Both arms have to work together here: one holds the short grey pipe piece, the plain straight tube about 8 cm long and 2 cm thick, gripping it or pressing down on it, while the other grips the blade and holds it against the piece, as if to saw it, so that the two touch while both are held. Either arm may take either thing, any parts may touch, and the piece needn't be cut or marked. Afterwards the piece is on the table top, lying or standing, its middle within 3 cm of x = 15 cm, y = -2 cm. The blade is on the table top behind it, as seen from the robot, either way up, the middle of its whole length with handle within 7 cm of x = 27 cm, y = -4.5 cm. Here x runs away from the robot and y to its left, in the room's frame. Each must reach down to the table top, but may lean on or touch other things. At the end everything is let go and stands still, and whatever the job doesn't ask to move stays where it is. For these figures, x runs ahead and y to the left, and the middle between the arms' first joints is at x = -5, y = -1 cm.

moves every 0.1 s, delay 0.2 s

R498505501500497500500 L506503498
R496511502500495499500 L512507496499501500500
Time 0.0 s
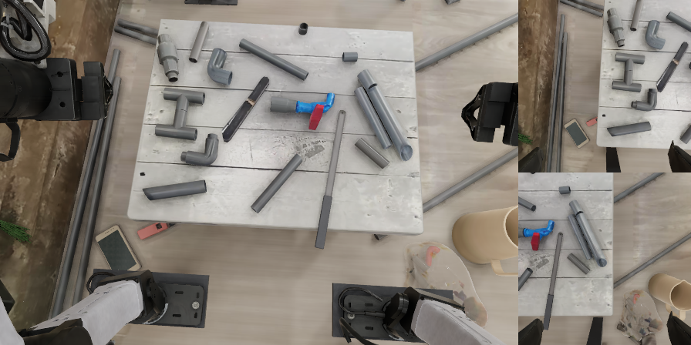C574 R573610302501589546600502495092 L434610308501588547600499499092

R493518503500491498491 L524514491499502499494
R490519502501488498491 L531515487500501499494
R489514501502488498495 L528511486
R488513501503487499493 L527512487501498500494
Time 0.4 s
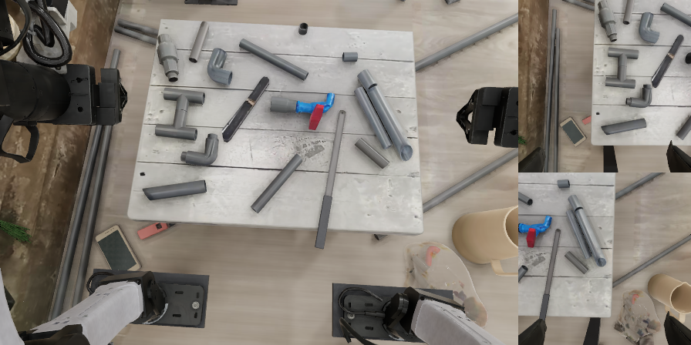C574 R573616303500590544600500500083 L441615307504590544600498494087

R488514502503487499493 L528515487500498500494
R486516502502486499500 L531518486499498500500
R486517502502486498493 L531518486499498499494
R486517502502486498493 L531518487500497499494
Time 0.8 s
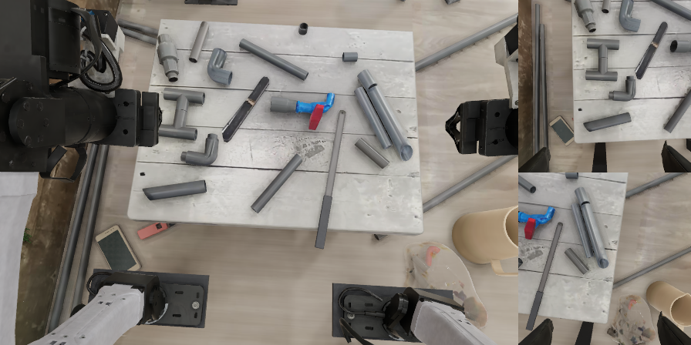C574 R571622304497590544599499510077 L451619303506590543600498491082

R487516501502486498500 L530518487500497499500
R487516502502486499493 L530518486500497499493
R486516503503485499493 L530518487500496499493
R486517503503485499500 L530518487500496499500
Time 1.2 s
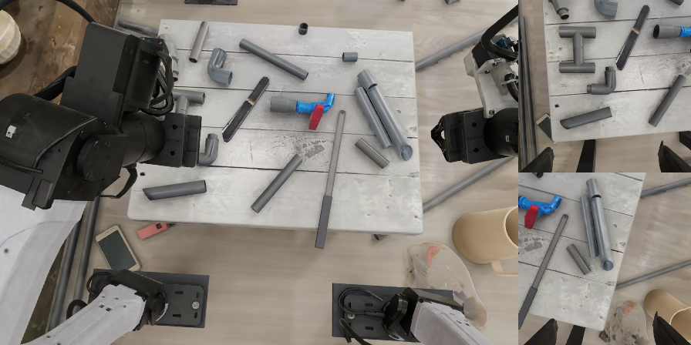C574 R568629305493590543597497522068 L464626299508591540599497487075

R486516502502485499493 L530518488500496499494
R486516501502485499493 L530519488500496499494
R486516502502486499500 L531521489499497500500
R486518503502486499493 L531523489499497500494
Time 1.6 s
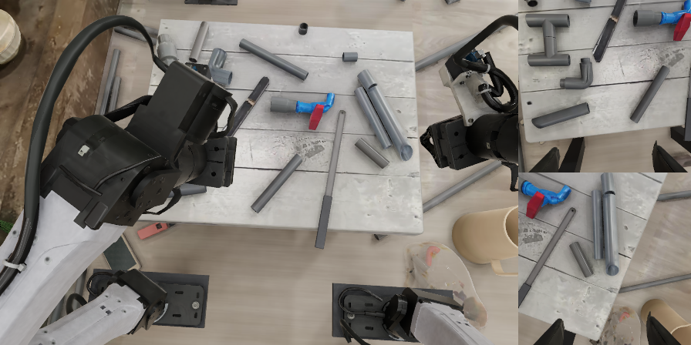C574 R565637306489590542593495536057 L477633293511592539599495485065

R486519503502486499493 L531523489499497500494
R487520503501485499500 L531522489499497500500
R487521502501485499493 L531522489499497500494
R486521503501485499493 L532524489498498501494
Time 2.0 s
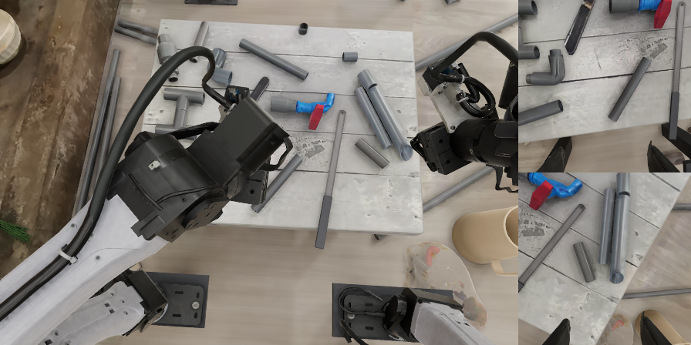C574 R563644307486590541588492548050 L490640289513592537598493483060

R486522503500486499500 L531523488
R487522503500486500493 L532523488499498500494
R488523502500486500493 L532523488499499500494
R488523502500485500500 L531523488
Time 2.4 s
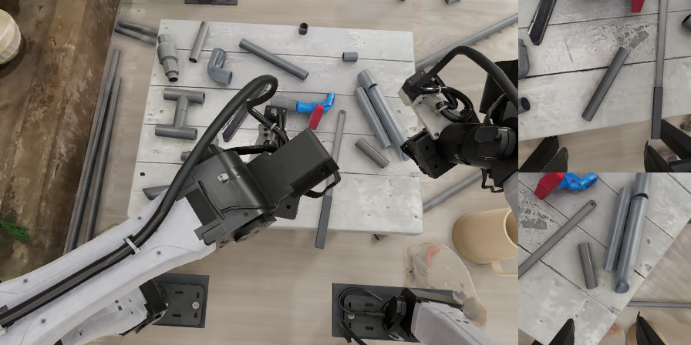C574 R560651309483590540581490558040 L502647285514593534598492481052

R488522501499487500500 L531524488499499501493
R489522501499488500500 L532523489499499500493
R489521501499489500500 L533521490499500499500
R490522500498492501500 L532523491
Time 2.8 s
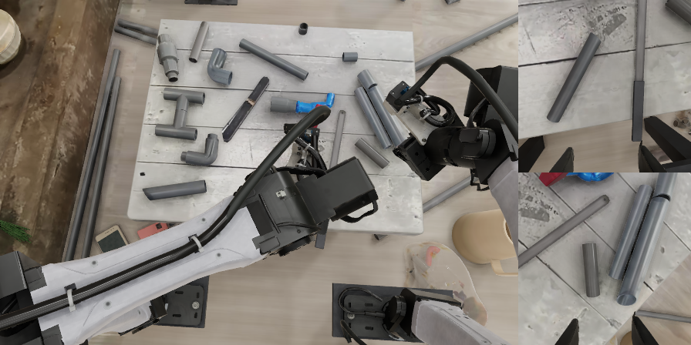C574 R558658309480591537573489567037 L513656280513594531598493480043

R491522500497495502500 L530523492500500498500
R492519499497497502500 L523518494
R492518499498497502500 L515518496500500501500
R492516499498498502500 L511518497
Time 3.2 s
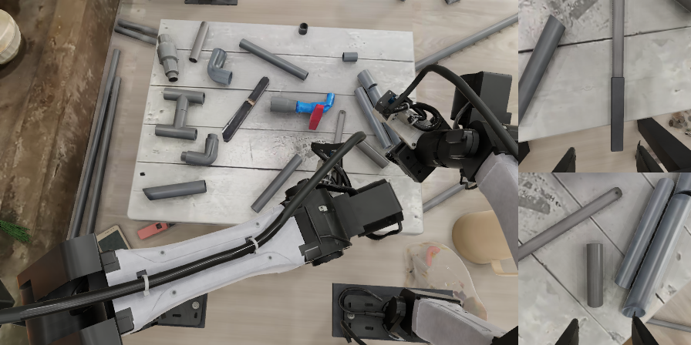C574 R557665310478592533570490571037 L522665278514595529597492479043

R493516499497498502500 L509517498500500502500
R494513499498498502500 L506515498
R494509499 L504510498
R494507499 L503509498500500501500
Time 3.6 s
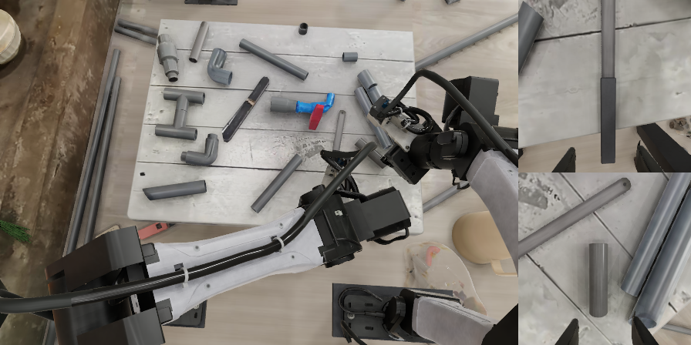C574 R557670310478592531569492572037 L525670277513595529598493479043

R494506500499499502500 L501510498
R494507499 L501512498500500502500
R494507499 L499513498
R494507499499499502500 L498514497500500503500
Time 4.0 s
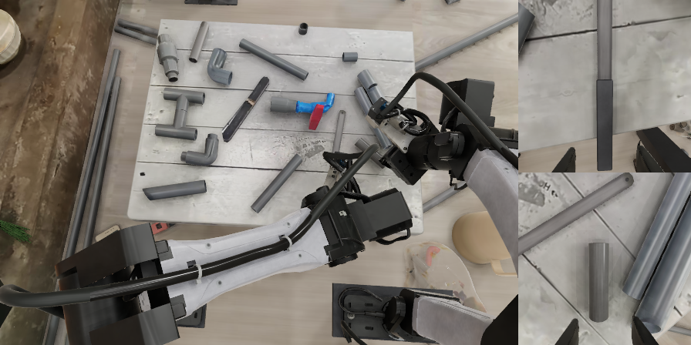C574 R557672310478593531569493572037 L526672277513595529598493479043

R494507499 L498514497500500503500
R494506499 L498511497
R495504499 L498508497
R495502499 L498505497
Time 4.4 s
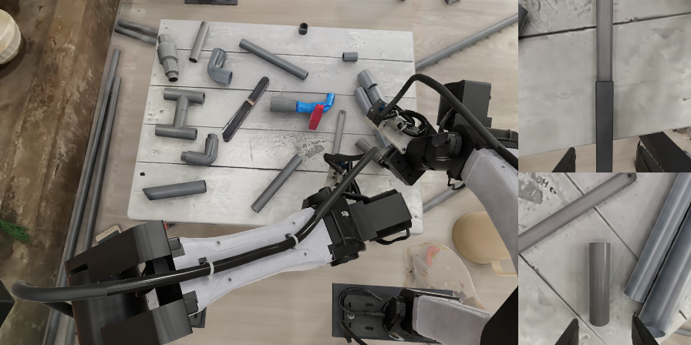C574 R557673310478593530569493572037 L526674277512595528598494480043

R495502499 L498505498
R495502499 L498505498
R495502499 L498505498
R495501500 L499504498
R496501500 L499503499
R498500500
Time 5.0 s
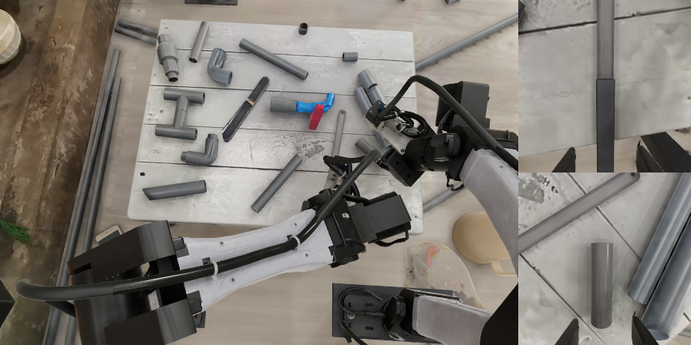C574 R556674310477593530569494572037 L525675277511595528598495479043

hold
hold
hold
hold
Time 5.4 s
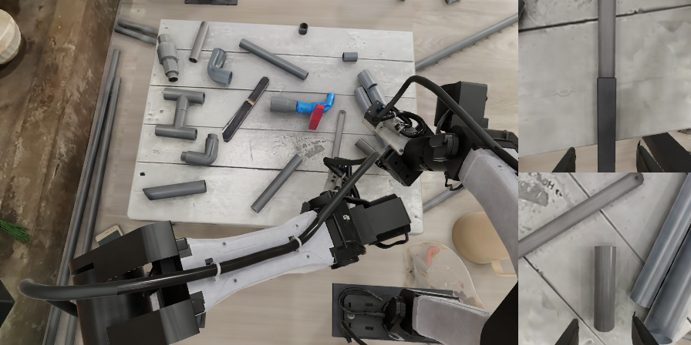C574 R555674310476592530568494573037 L525676276510595528598496479043

R500506500498501500493 L501506500499500501494
R499511500497502500493 L501511500499500503494
R499516500495502500500 L501515499499500503500
R500517499495502500500 L502514500499500503500
R502514500496502500500 L502510500
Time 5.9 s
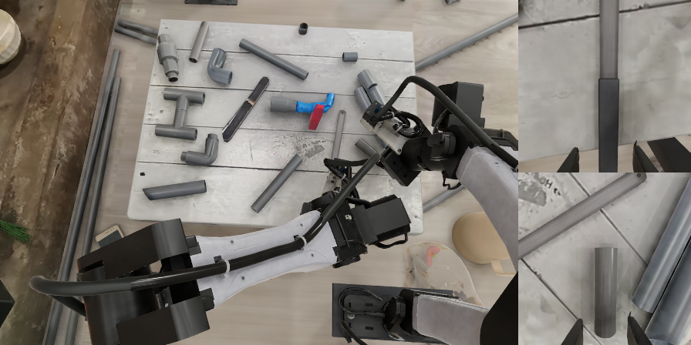C574 R555677310475593527569497573031 L525679276507596528598499479038

R502511500497501500500 L502509500499500502500
R502507500 L502505501
R502506500498500499500 L502503501
R502504500 L503502501
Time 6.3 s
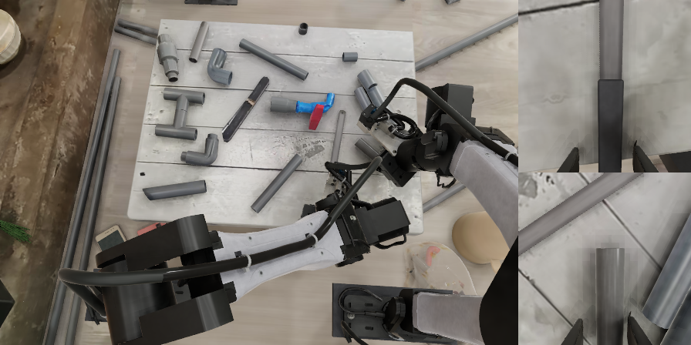C574 R554681309475594524569500572031 L525683276505596527598501479038

R502503501 L503503501
R502501502 L502503500
R502501502 L501503500
R502501502500501499479 L501503500499500501471
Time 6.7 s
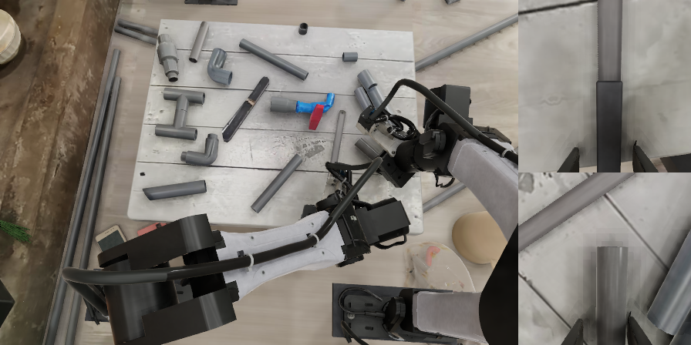C574 R554682309475594522569502572031 L525683276505596527598501479038

R502500501500501499479 L501503500499500501471
R502500501500500499488 L499503500499500501488
R502500501500500499488 L499503500499500501491
R502500501500500499488 L499503500499500502491
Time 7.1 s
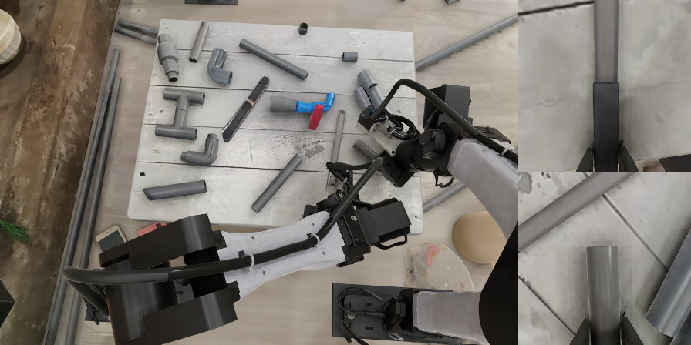C574 R554682309475594522570502572022 L526683276506596527598500479018

R502500501 L499503500499500501491
R502488501505500499490 L499491500
R502477502509500498490 L499480499
R502466501510506498490 L501459500499503500490
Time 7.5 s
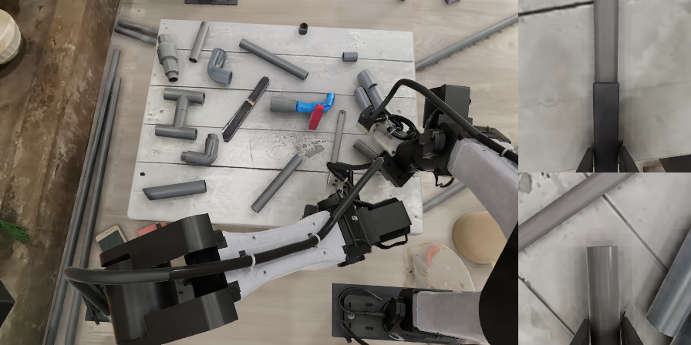C574 R554682309475594522570502572022 L526683276505596527598500479018

R501461500508512499490 L508440502500506496490
R500464497503519500490 L503434508501512492490
R500465498500524501490 L493434512502518490490
R501467501501524501490 L478449516501520492490
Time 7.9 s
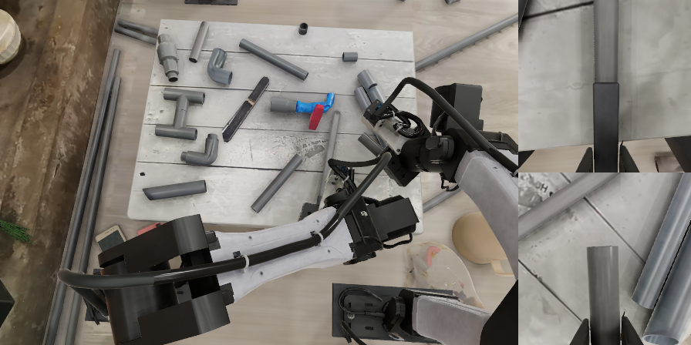C574 R554673308479593530575496566022 L523674275499597525597507475018

R501467505503524501490 L469465518501520494490
R501471503503522501490 L462480515500520497490
R500475498503524501490 L464485518499521497490
R498477495503526500490 L469483523500522496490
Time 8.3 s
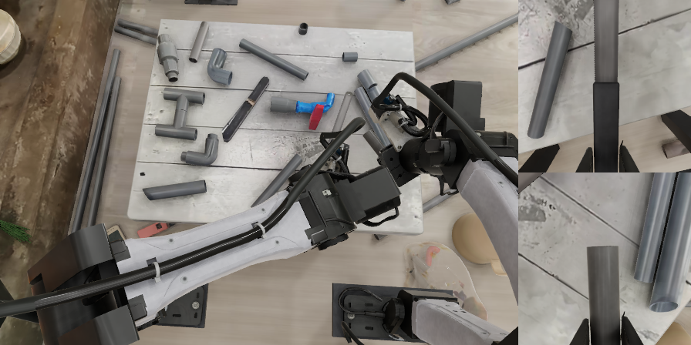C574 R554667306485594530587499549022 L512664281506597525592504461018

R497481490502528501490 L479483522500525495490
R497488486501530501490 L487485517500528495490
R496495481501531501490 L494487515500530495490
R495503475499532501490 L496487514501531495490
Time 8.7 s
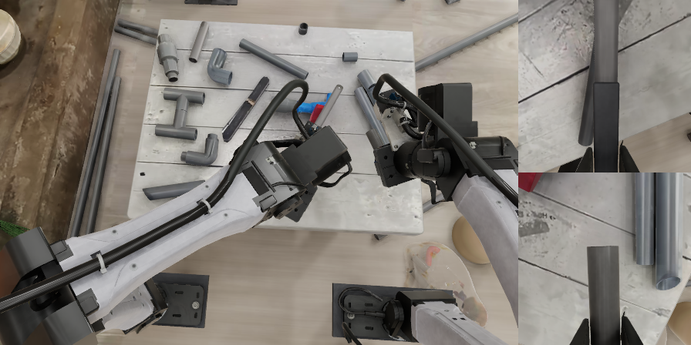C574 R551662304492594533596499527022 L503662290509597522584504446018

R497506475499531501490 L498486517501532495490
R498506477500530501490 L501485519502532494490
R502502485501522500490 L504484522502532494490
R505499493502515500490 L506484524502532494490
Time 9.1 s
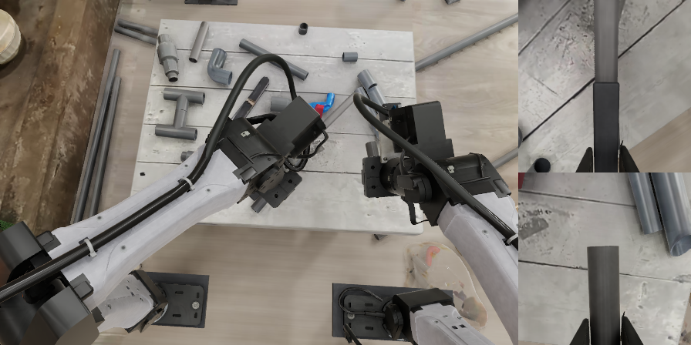C574 R548664297498595531600500505022 L499662295514598517570503428018

R506497498502509500490 L506484524501532494490
R505498498502505499490 L506484524501532494490
R504498497501503499490 L507484525502532494490
R504498497 L507484526502532493490
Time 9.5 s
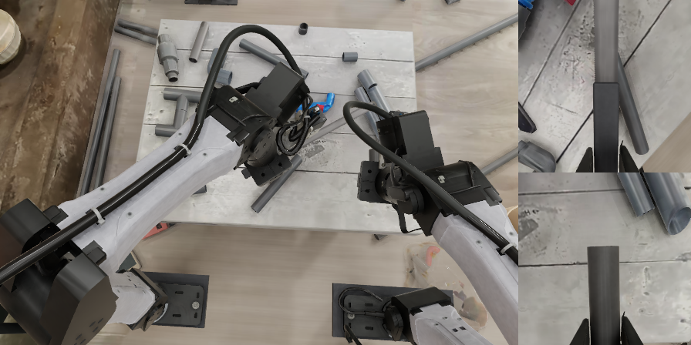C574 R548665294502595531600501491021 L498661303518598509545500411018

R503498498 L507484526502532493490
R502498499 L506484525502531493490
L507484518503524492490
L507484516503522492490
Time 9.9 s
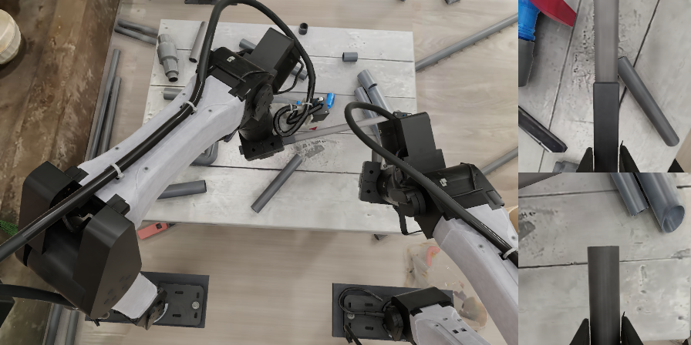C574 R549664294504595532599500489021 L498661312520598501519498402018

L506484515503519493490
L506485516503518493490
L505486513502515493490
L505486512502513493490
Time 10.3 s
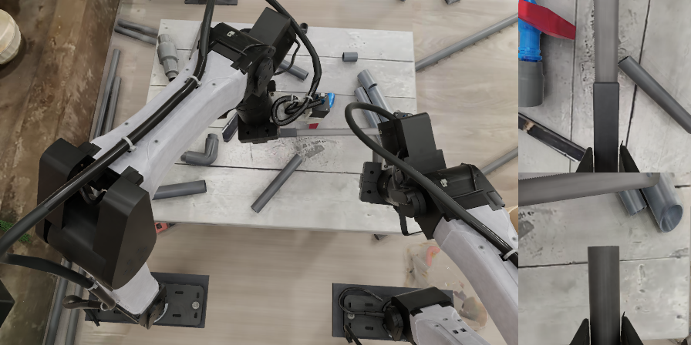C574 R549664294504595532599500489021 L499660316521598498501498400018

L505485512502512493490
L505485512502512493490
L505486512502512493490
L505486510502510493490
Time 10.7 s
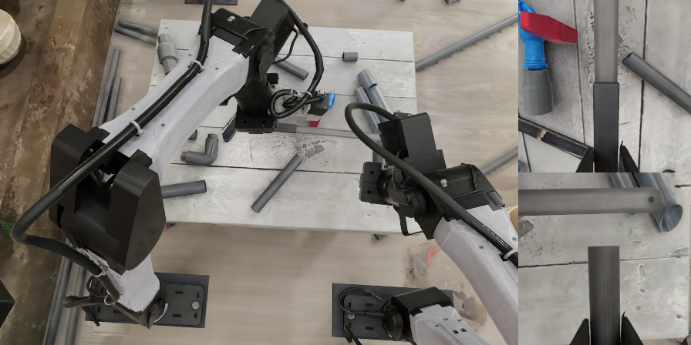C574 R549664294504595532599500489021 L499660319521598495491497400018

L504487507502507493490
L504486505502504494490
L505486504502503494490
L505486503501502494490
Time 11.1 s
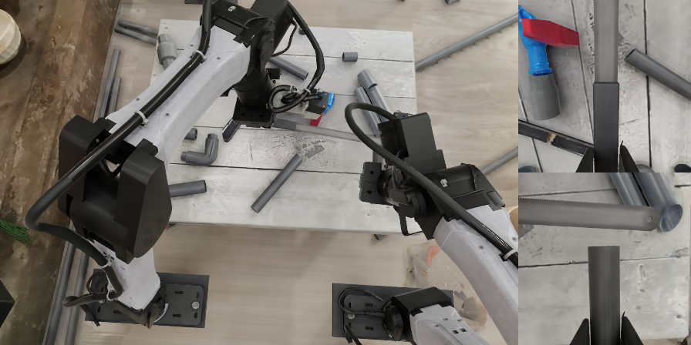C574 R549664294504595532599500489021 L499660321521598494483497402018

L504487503501501494490
L505487503501501494490
L504489503501501495490
L503491501501501496490
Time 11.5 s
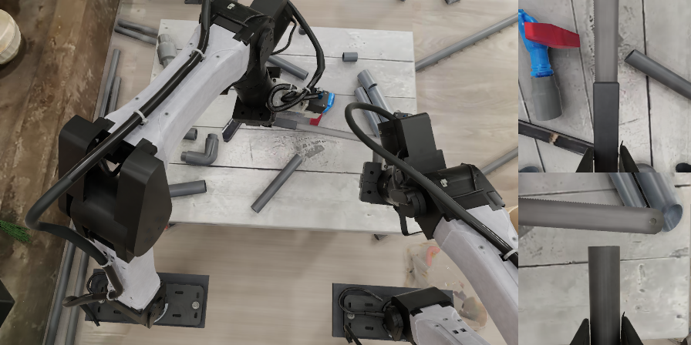C574 R549664294504595532599500489021 L499659322523597494482498402018

L501494500
L500496500
L500496500
L500496500
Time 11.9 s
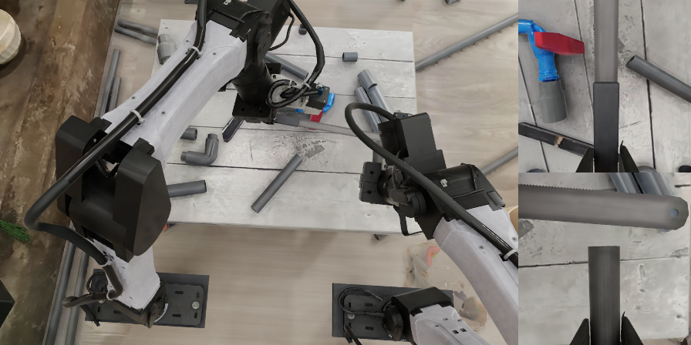C574 R549664294504595532599500489021 L500658322526596493481498402018

L499497500
L499497500
L499497500
L499497500
L500497500
L499498500
L499499500
hold
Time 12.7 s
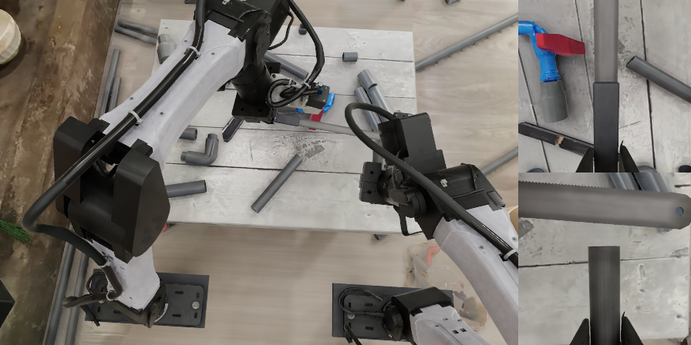C574 R549664294504595532599500489021 L500657322527596494481499402018

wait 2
R501500509
R503500518
R504500527 L500503499
R504498534 L500505499
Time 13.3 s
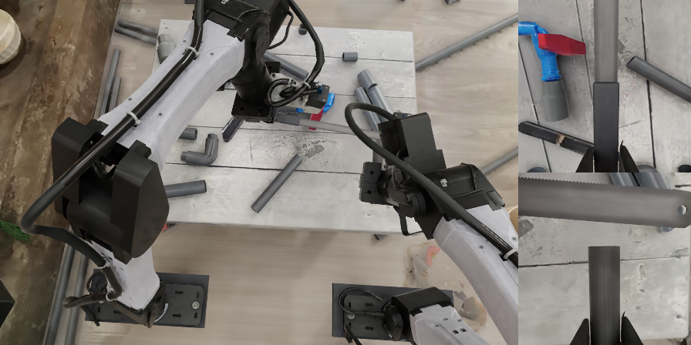C574 R550665294504595531599499489021 L500657322527596494481499402018

R502497528 L499509499
R500497521 L499512499
R499497514 L501514498
R498497511 L503516498
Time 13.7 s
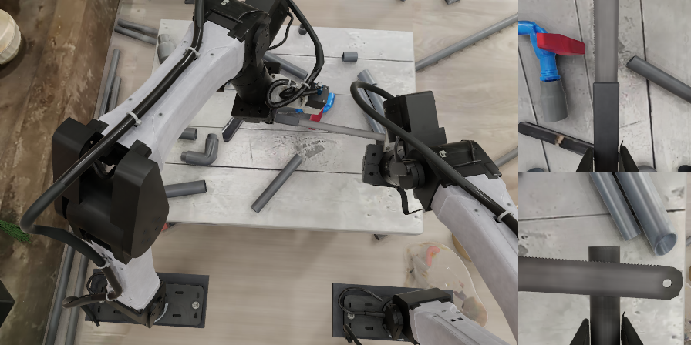C574 R552665302505595530599498489021 L500658322527596494481499402018

R498497509 L508513496
R498497509 L513511495
R498497509 L516510494
R498498508 L520511492
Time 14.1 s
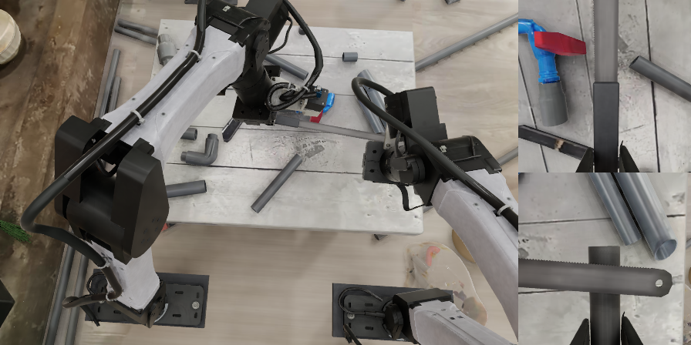C574 R552665303505595531599498489021 L500660322527596495481500402018

R498499506 L518512494
R499499503 L514512496
R499499502 L506513499498498502490
L500513501
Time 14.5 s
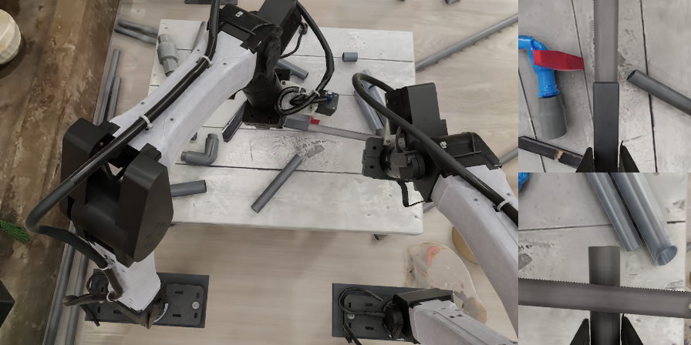C574 R551665304504595531599499489021 L505660320528596495480501402018

L495514502
L493514501498499502490
L491514501498500502490
L489513501
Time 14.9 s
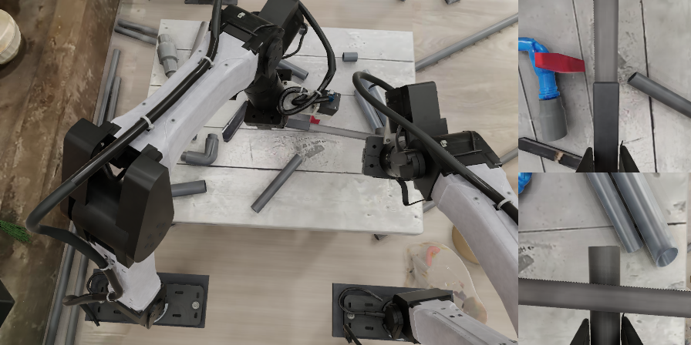C574 R551665305504595532599499489021 L505660321528596496481501402018

L493511501
L493511500
L492511500
L492510500
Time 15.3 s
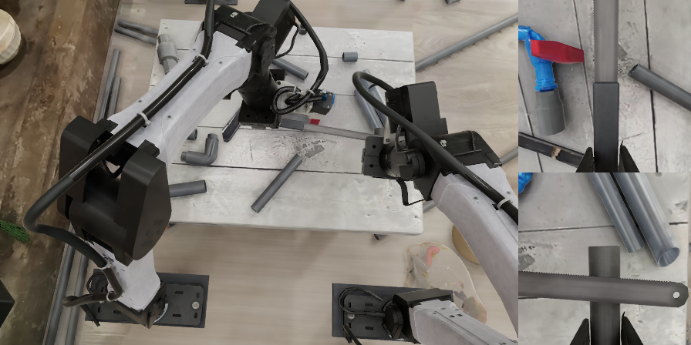C574 R551665305503595531599500489021 L502661321528596495481500402018

L493509500
L496508499
L497508499
L497508499
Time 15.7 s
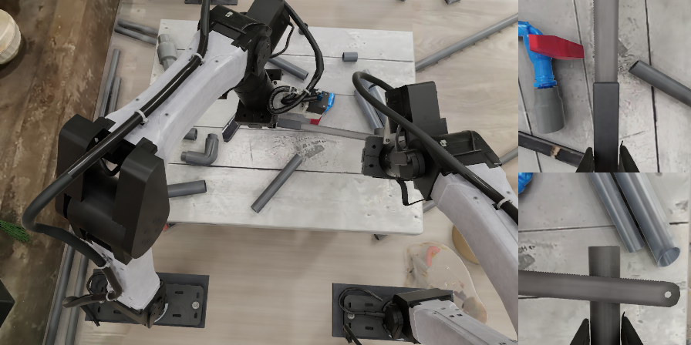C574 R551665305503595531599500489021 L501662322528596494481500402018

L497508499
L497507499
L497506499
L497505499
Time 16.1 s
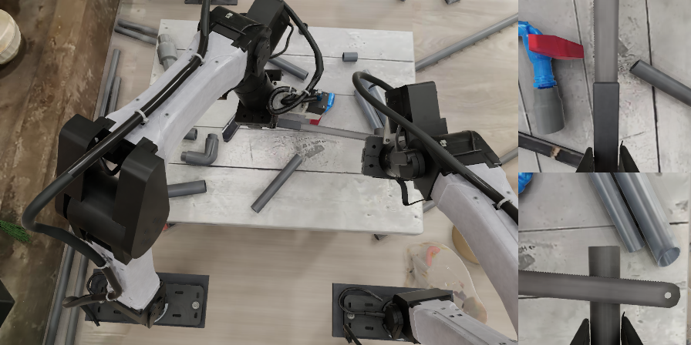C574 R551665305503595531599500489021 L501663322528596494481500402018

L498504500
L499503500
L499502501
L499502500
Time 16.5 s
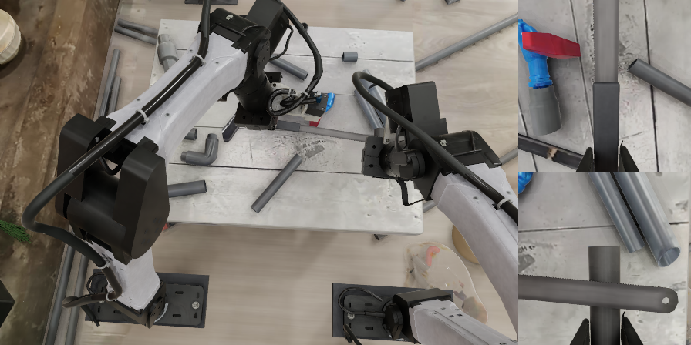C574 R551665305503595531599500489021 L501663321527596494481499402018

L500502500
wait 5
R499500486501502502490 L500497500
R497500472502504504490 L500493500
R489501460503507506490 L500494500
R480504456501508508490 L502494502
R476507456500509509490 L503494504
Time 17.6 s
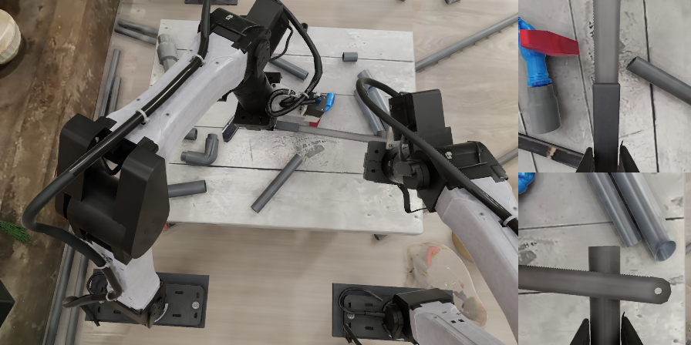C574 R550663300502593536599503487021 L500663321526596493480498402018

R471509465499511508490 L503502504
R466510472498512508490 L505509503501499498490
R464512477497513507490 L506516502
R478513481497513505490 L504514499499499499490
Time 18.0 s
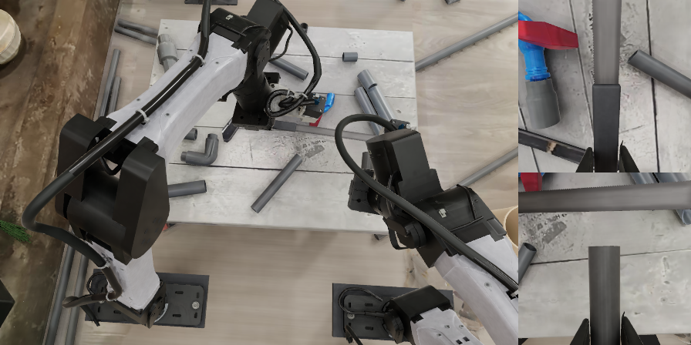C574 R538661290494591540598513485021 L499664322525597496481501402018

R479512485497514504490 L504516498
R474512487498513504490 L505520499500499498490
R466511488498513505490 L505525499
R476507493499512504490 L504519497
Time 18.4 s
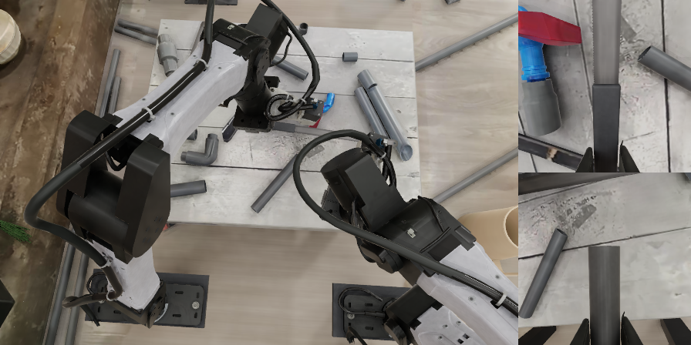C574 R527662285492591540596519479021 L499670323524597499481503402018

R474506496501513505490 L505517497497499499490
R468505497502512506490 L506516498497499498490
R469507495502511506490 L506516498497499498490
R480517496497510498490 L506516496496499499490
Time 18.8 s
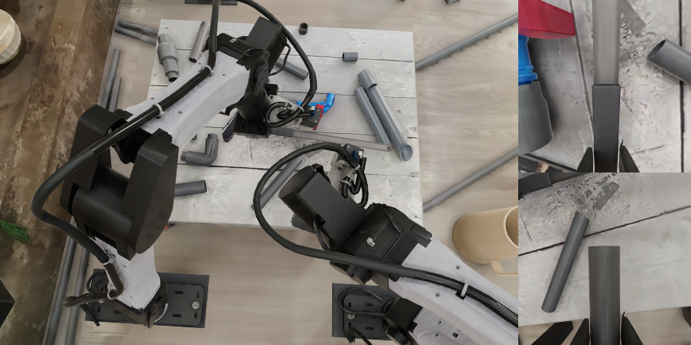C574 R516663283489590542593524472021 L499676323523597499481504402018

R488527497493508490490 L506516496496499498490
R495536498491506485490 L506514497496499498490
R502539496491504483490 L506512496496499498490
R505532497493503486490 L507507497497499498490
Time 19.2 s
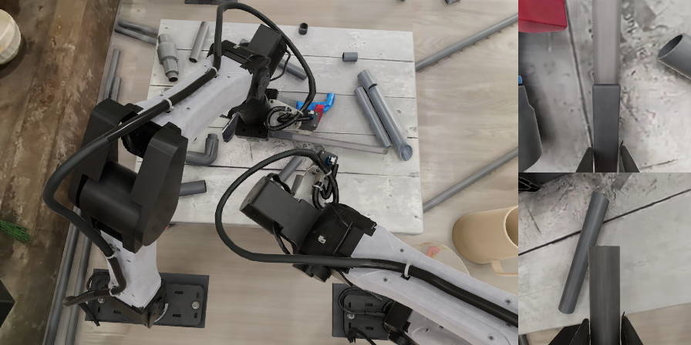C574 R509670282498593537592517465021 L498681323522598497481501402018

R505526497495502489490 L507504497497499497490
R504518497496501492490 L507504497497499497516
R504514497497501493490 L507504497497499497516
R503509497498500495490 L507488497500499496511
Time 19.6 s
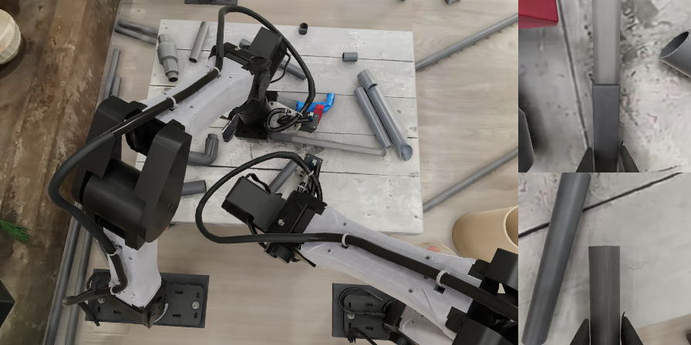C574 R510679282509595531593503462021 L498682323522598497481501402021

R504507496499500496490 L507472498503499494500
R504505496499500496490 L507471498503499494500
R504505496499500496490 L503458498506499493500
R504505496499501497490 L498451498507499493500
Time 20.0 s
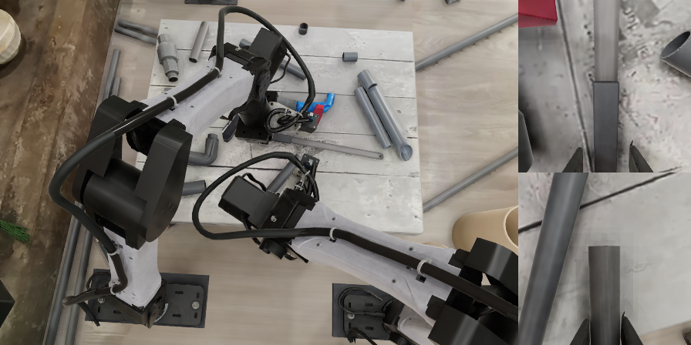C574 R509680282511595530593501462021 L498681323522597498481502402032

R505505496499501497490 L494444498507500492500
R504504497 L497457499506500493500
R504504497499500498514 L489460500506500494512
R503503498499500498513 L483460499505501494512
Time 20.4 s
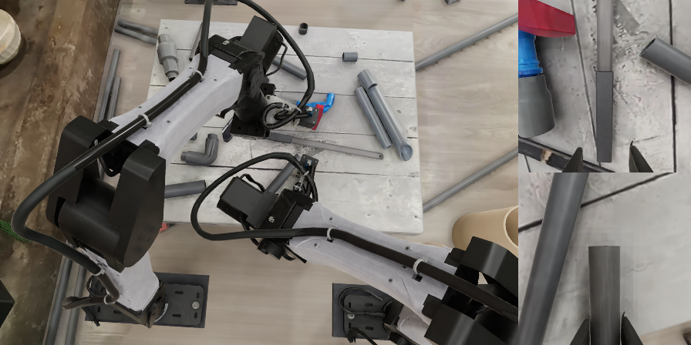C574 R510681282512595530592500462021 L496669322525597503482508402032

R503502498500500499509 L476455498506501494506
R502502499 L484462499506502494500
R501486499502500504500 L479456497506502494509
R502471499505500508500 L471450495506503494509
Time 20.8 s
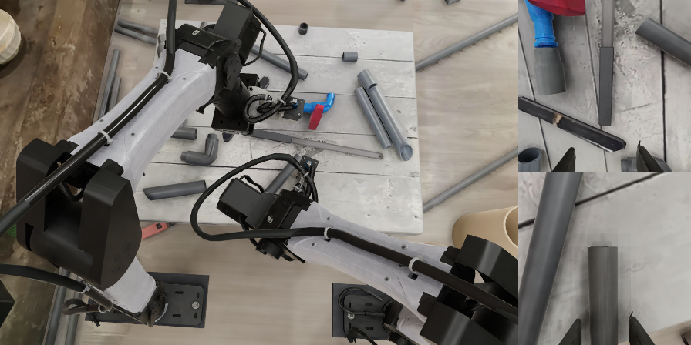C574 R510681282513594530592499462033 L489660322526596508483513402043

R504450501508500513506 L463438498509502493512
R508439502509500516506 L463429502513503491508
R518438504506500511518 L469433502513504491510
R525439507503499507515 L473440501512505492507
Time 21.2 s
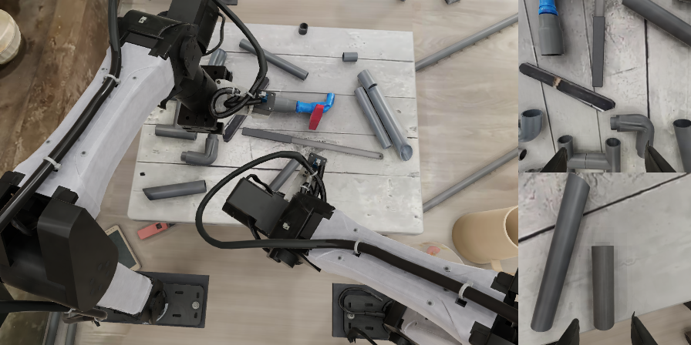C574 R511669281504593536592510462039 L475648320526596509485513402059

R518452509502498505518 L487458501510506493500
R507466507502497505511 L498471501508505494500
R503479503500496504505 L505480499506504495500
R502484502500497504500 L506481499505503495500
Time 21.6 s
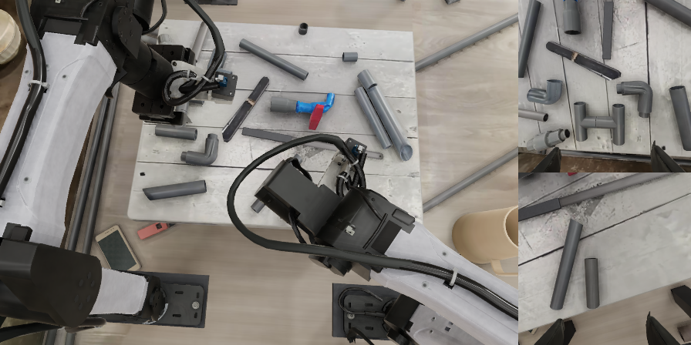C574 R520653283503592538591514461064 L467637320529595514484520403065

R501483502501498504500 L506481499505502495500
R501483502501498505500 L506481499505502495500
R501483503501498505500 L504484500504501496500
R502483502501498504500 L503490499503501497500
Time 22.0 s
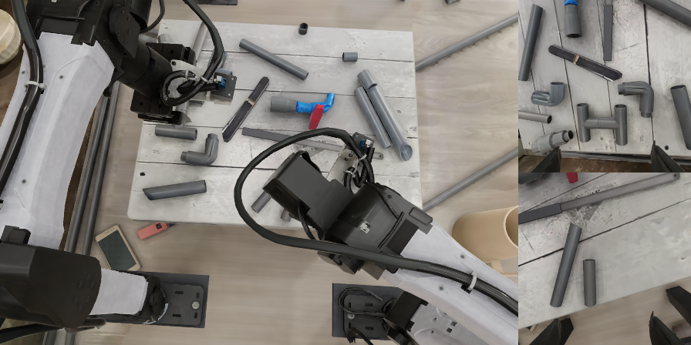C574 R522651283503593538591513462064 L467635320531594516482522404065

R500484502501498504500 L501496500
R499487502501498505500
R498490502501499505500
R497491501500499504500
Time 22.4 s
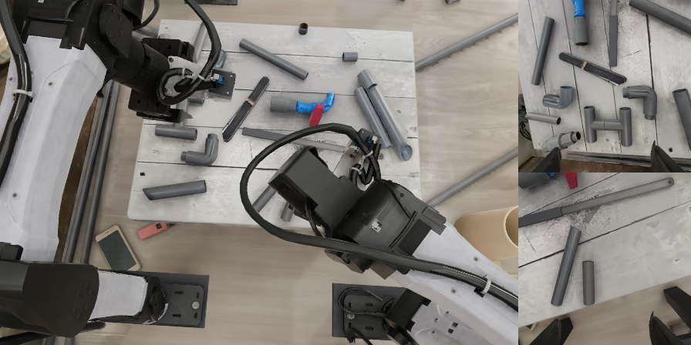C574 R523649283503593538592513462064 L468632320533593518482525405065

R497492501500499504500
R497492501501499504500
R498494501501499504500
R498495500
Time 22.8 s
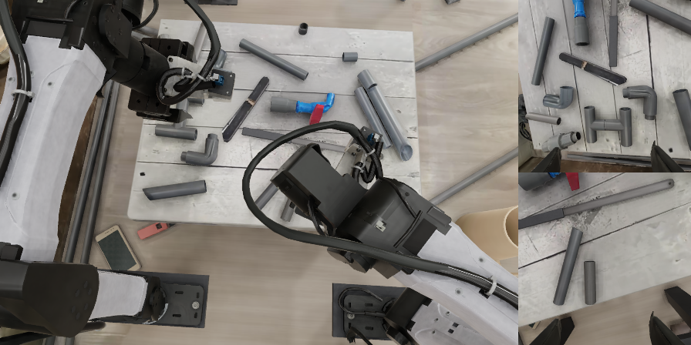C574 R523648283501593538591514462064 L468632320534592518482525405065

R498497501
R498499501
hold
hold
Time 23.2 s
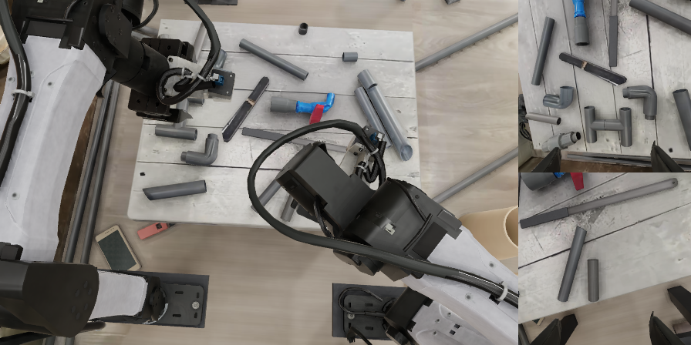C574 R522647283499592538591516463064 L468632320534592518482525405065

hold
hold
hold
hold
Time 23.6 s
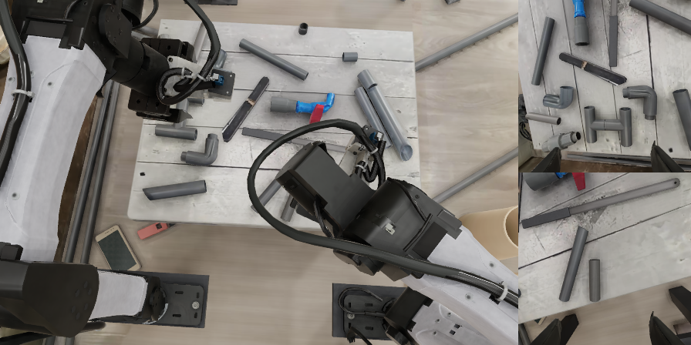C574 R522646283498592538591517463064 L468632320534592518482525405065

hold
hold
hold
hold
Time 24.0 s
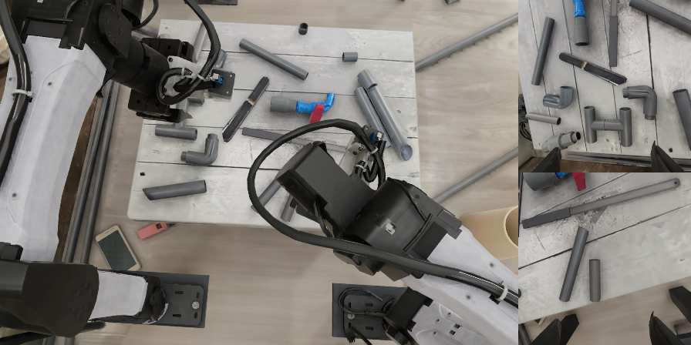C574 R522646283498592538591517463064 L468632320534592518482525405065

hold
hold
hold
hold
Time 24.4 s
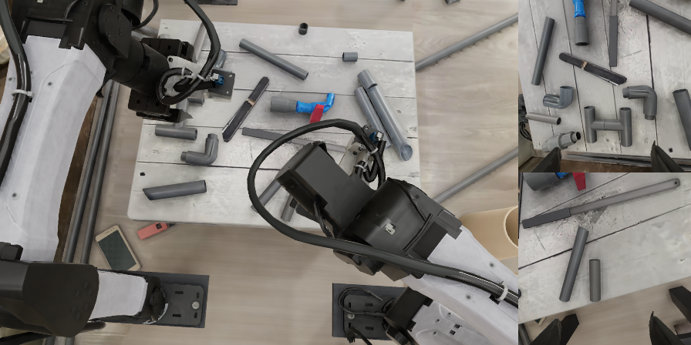C574 R522646284498592538591517463064 L468632320534592518482525405065

done
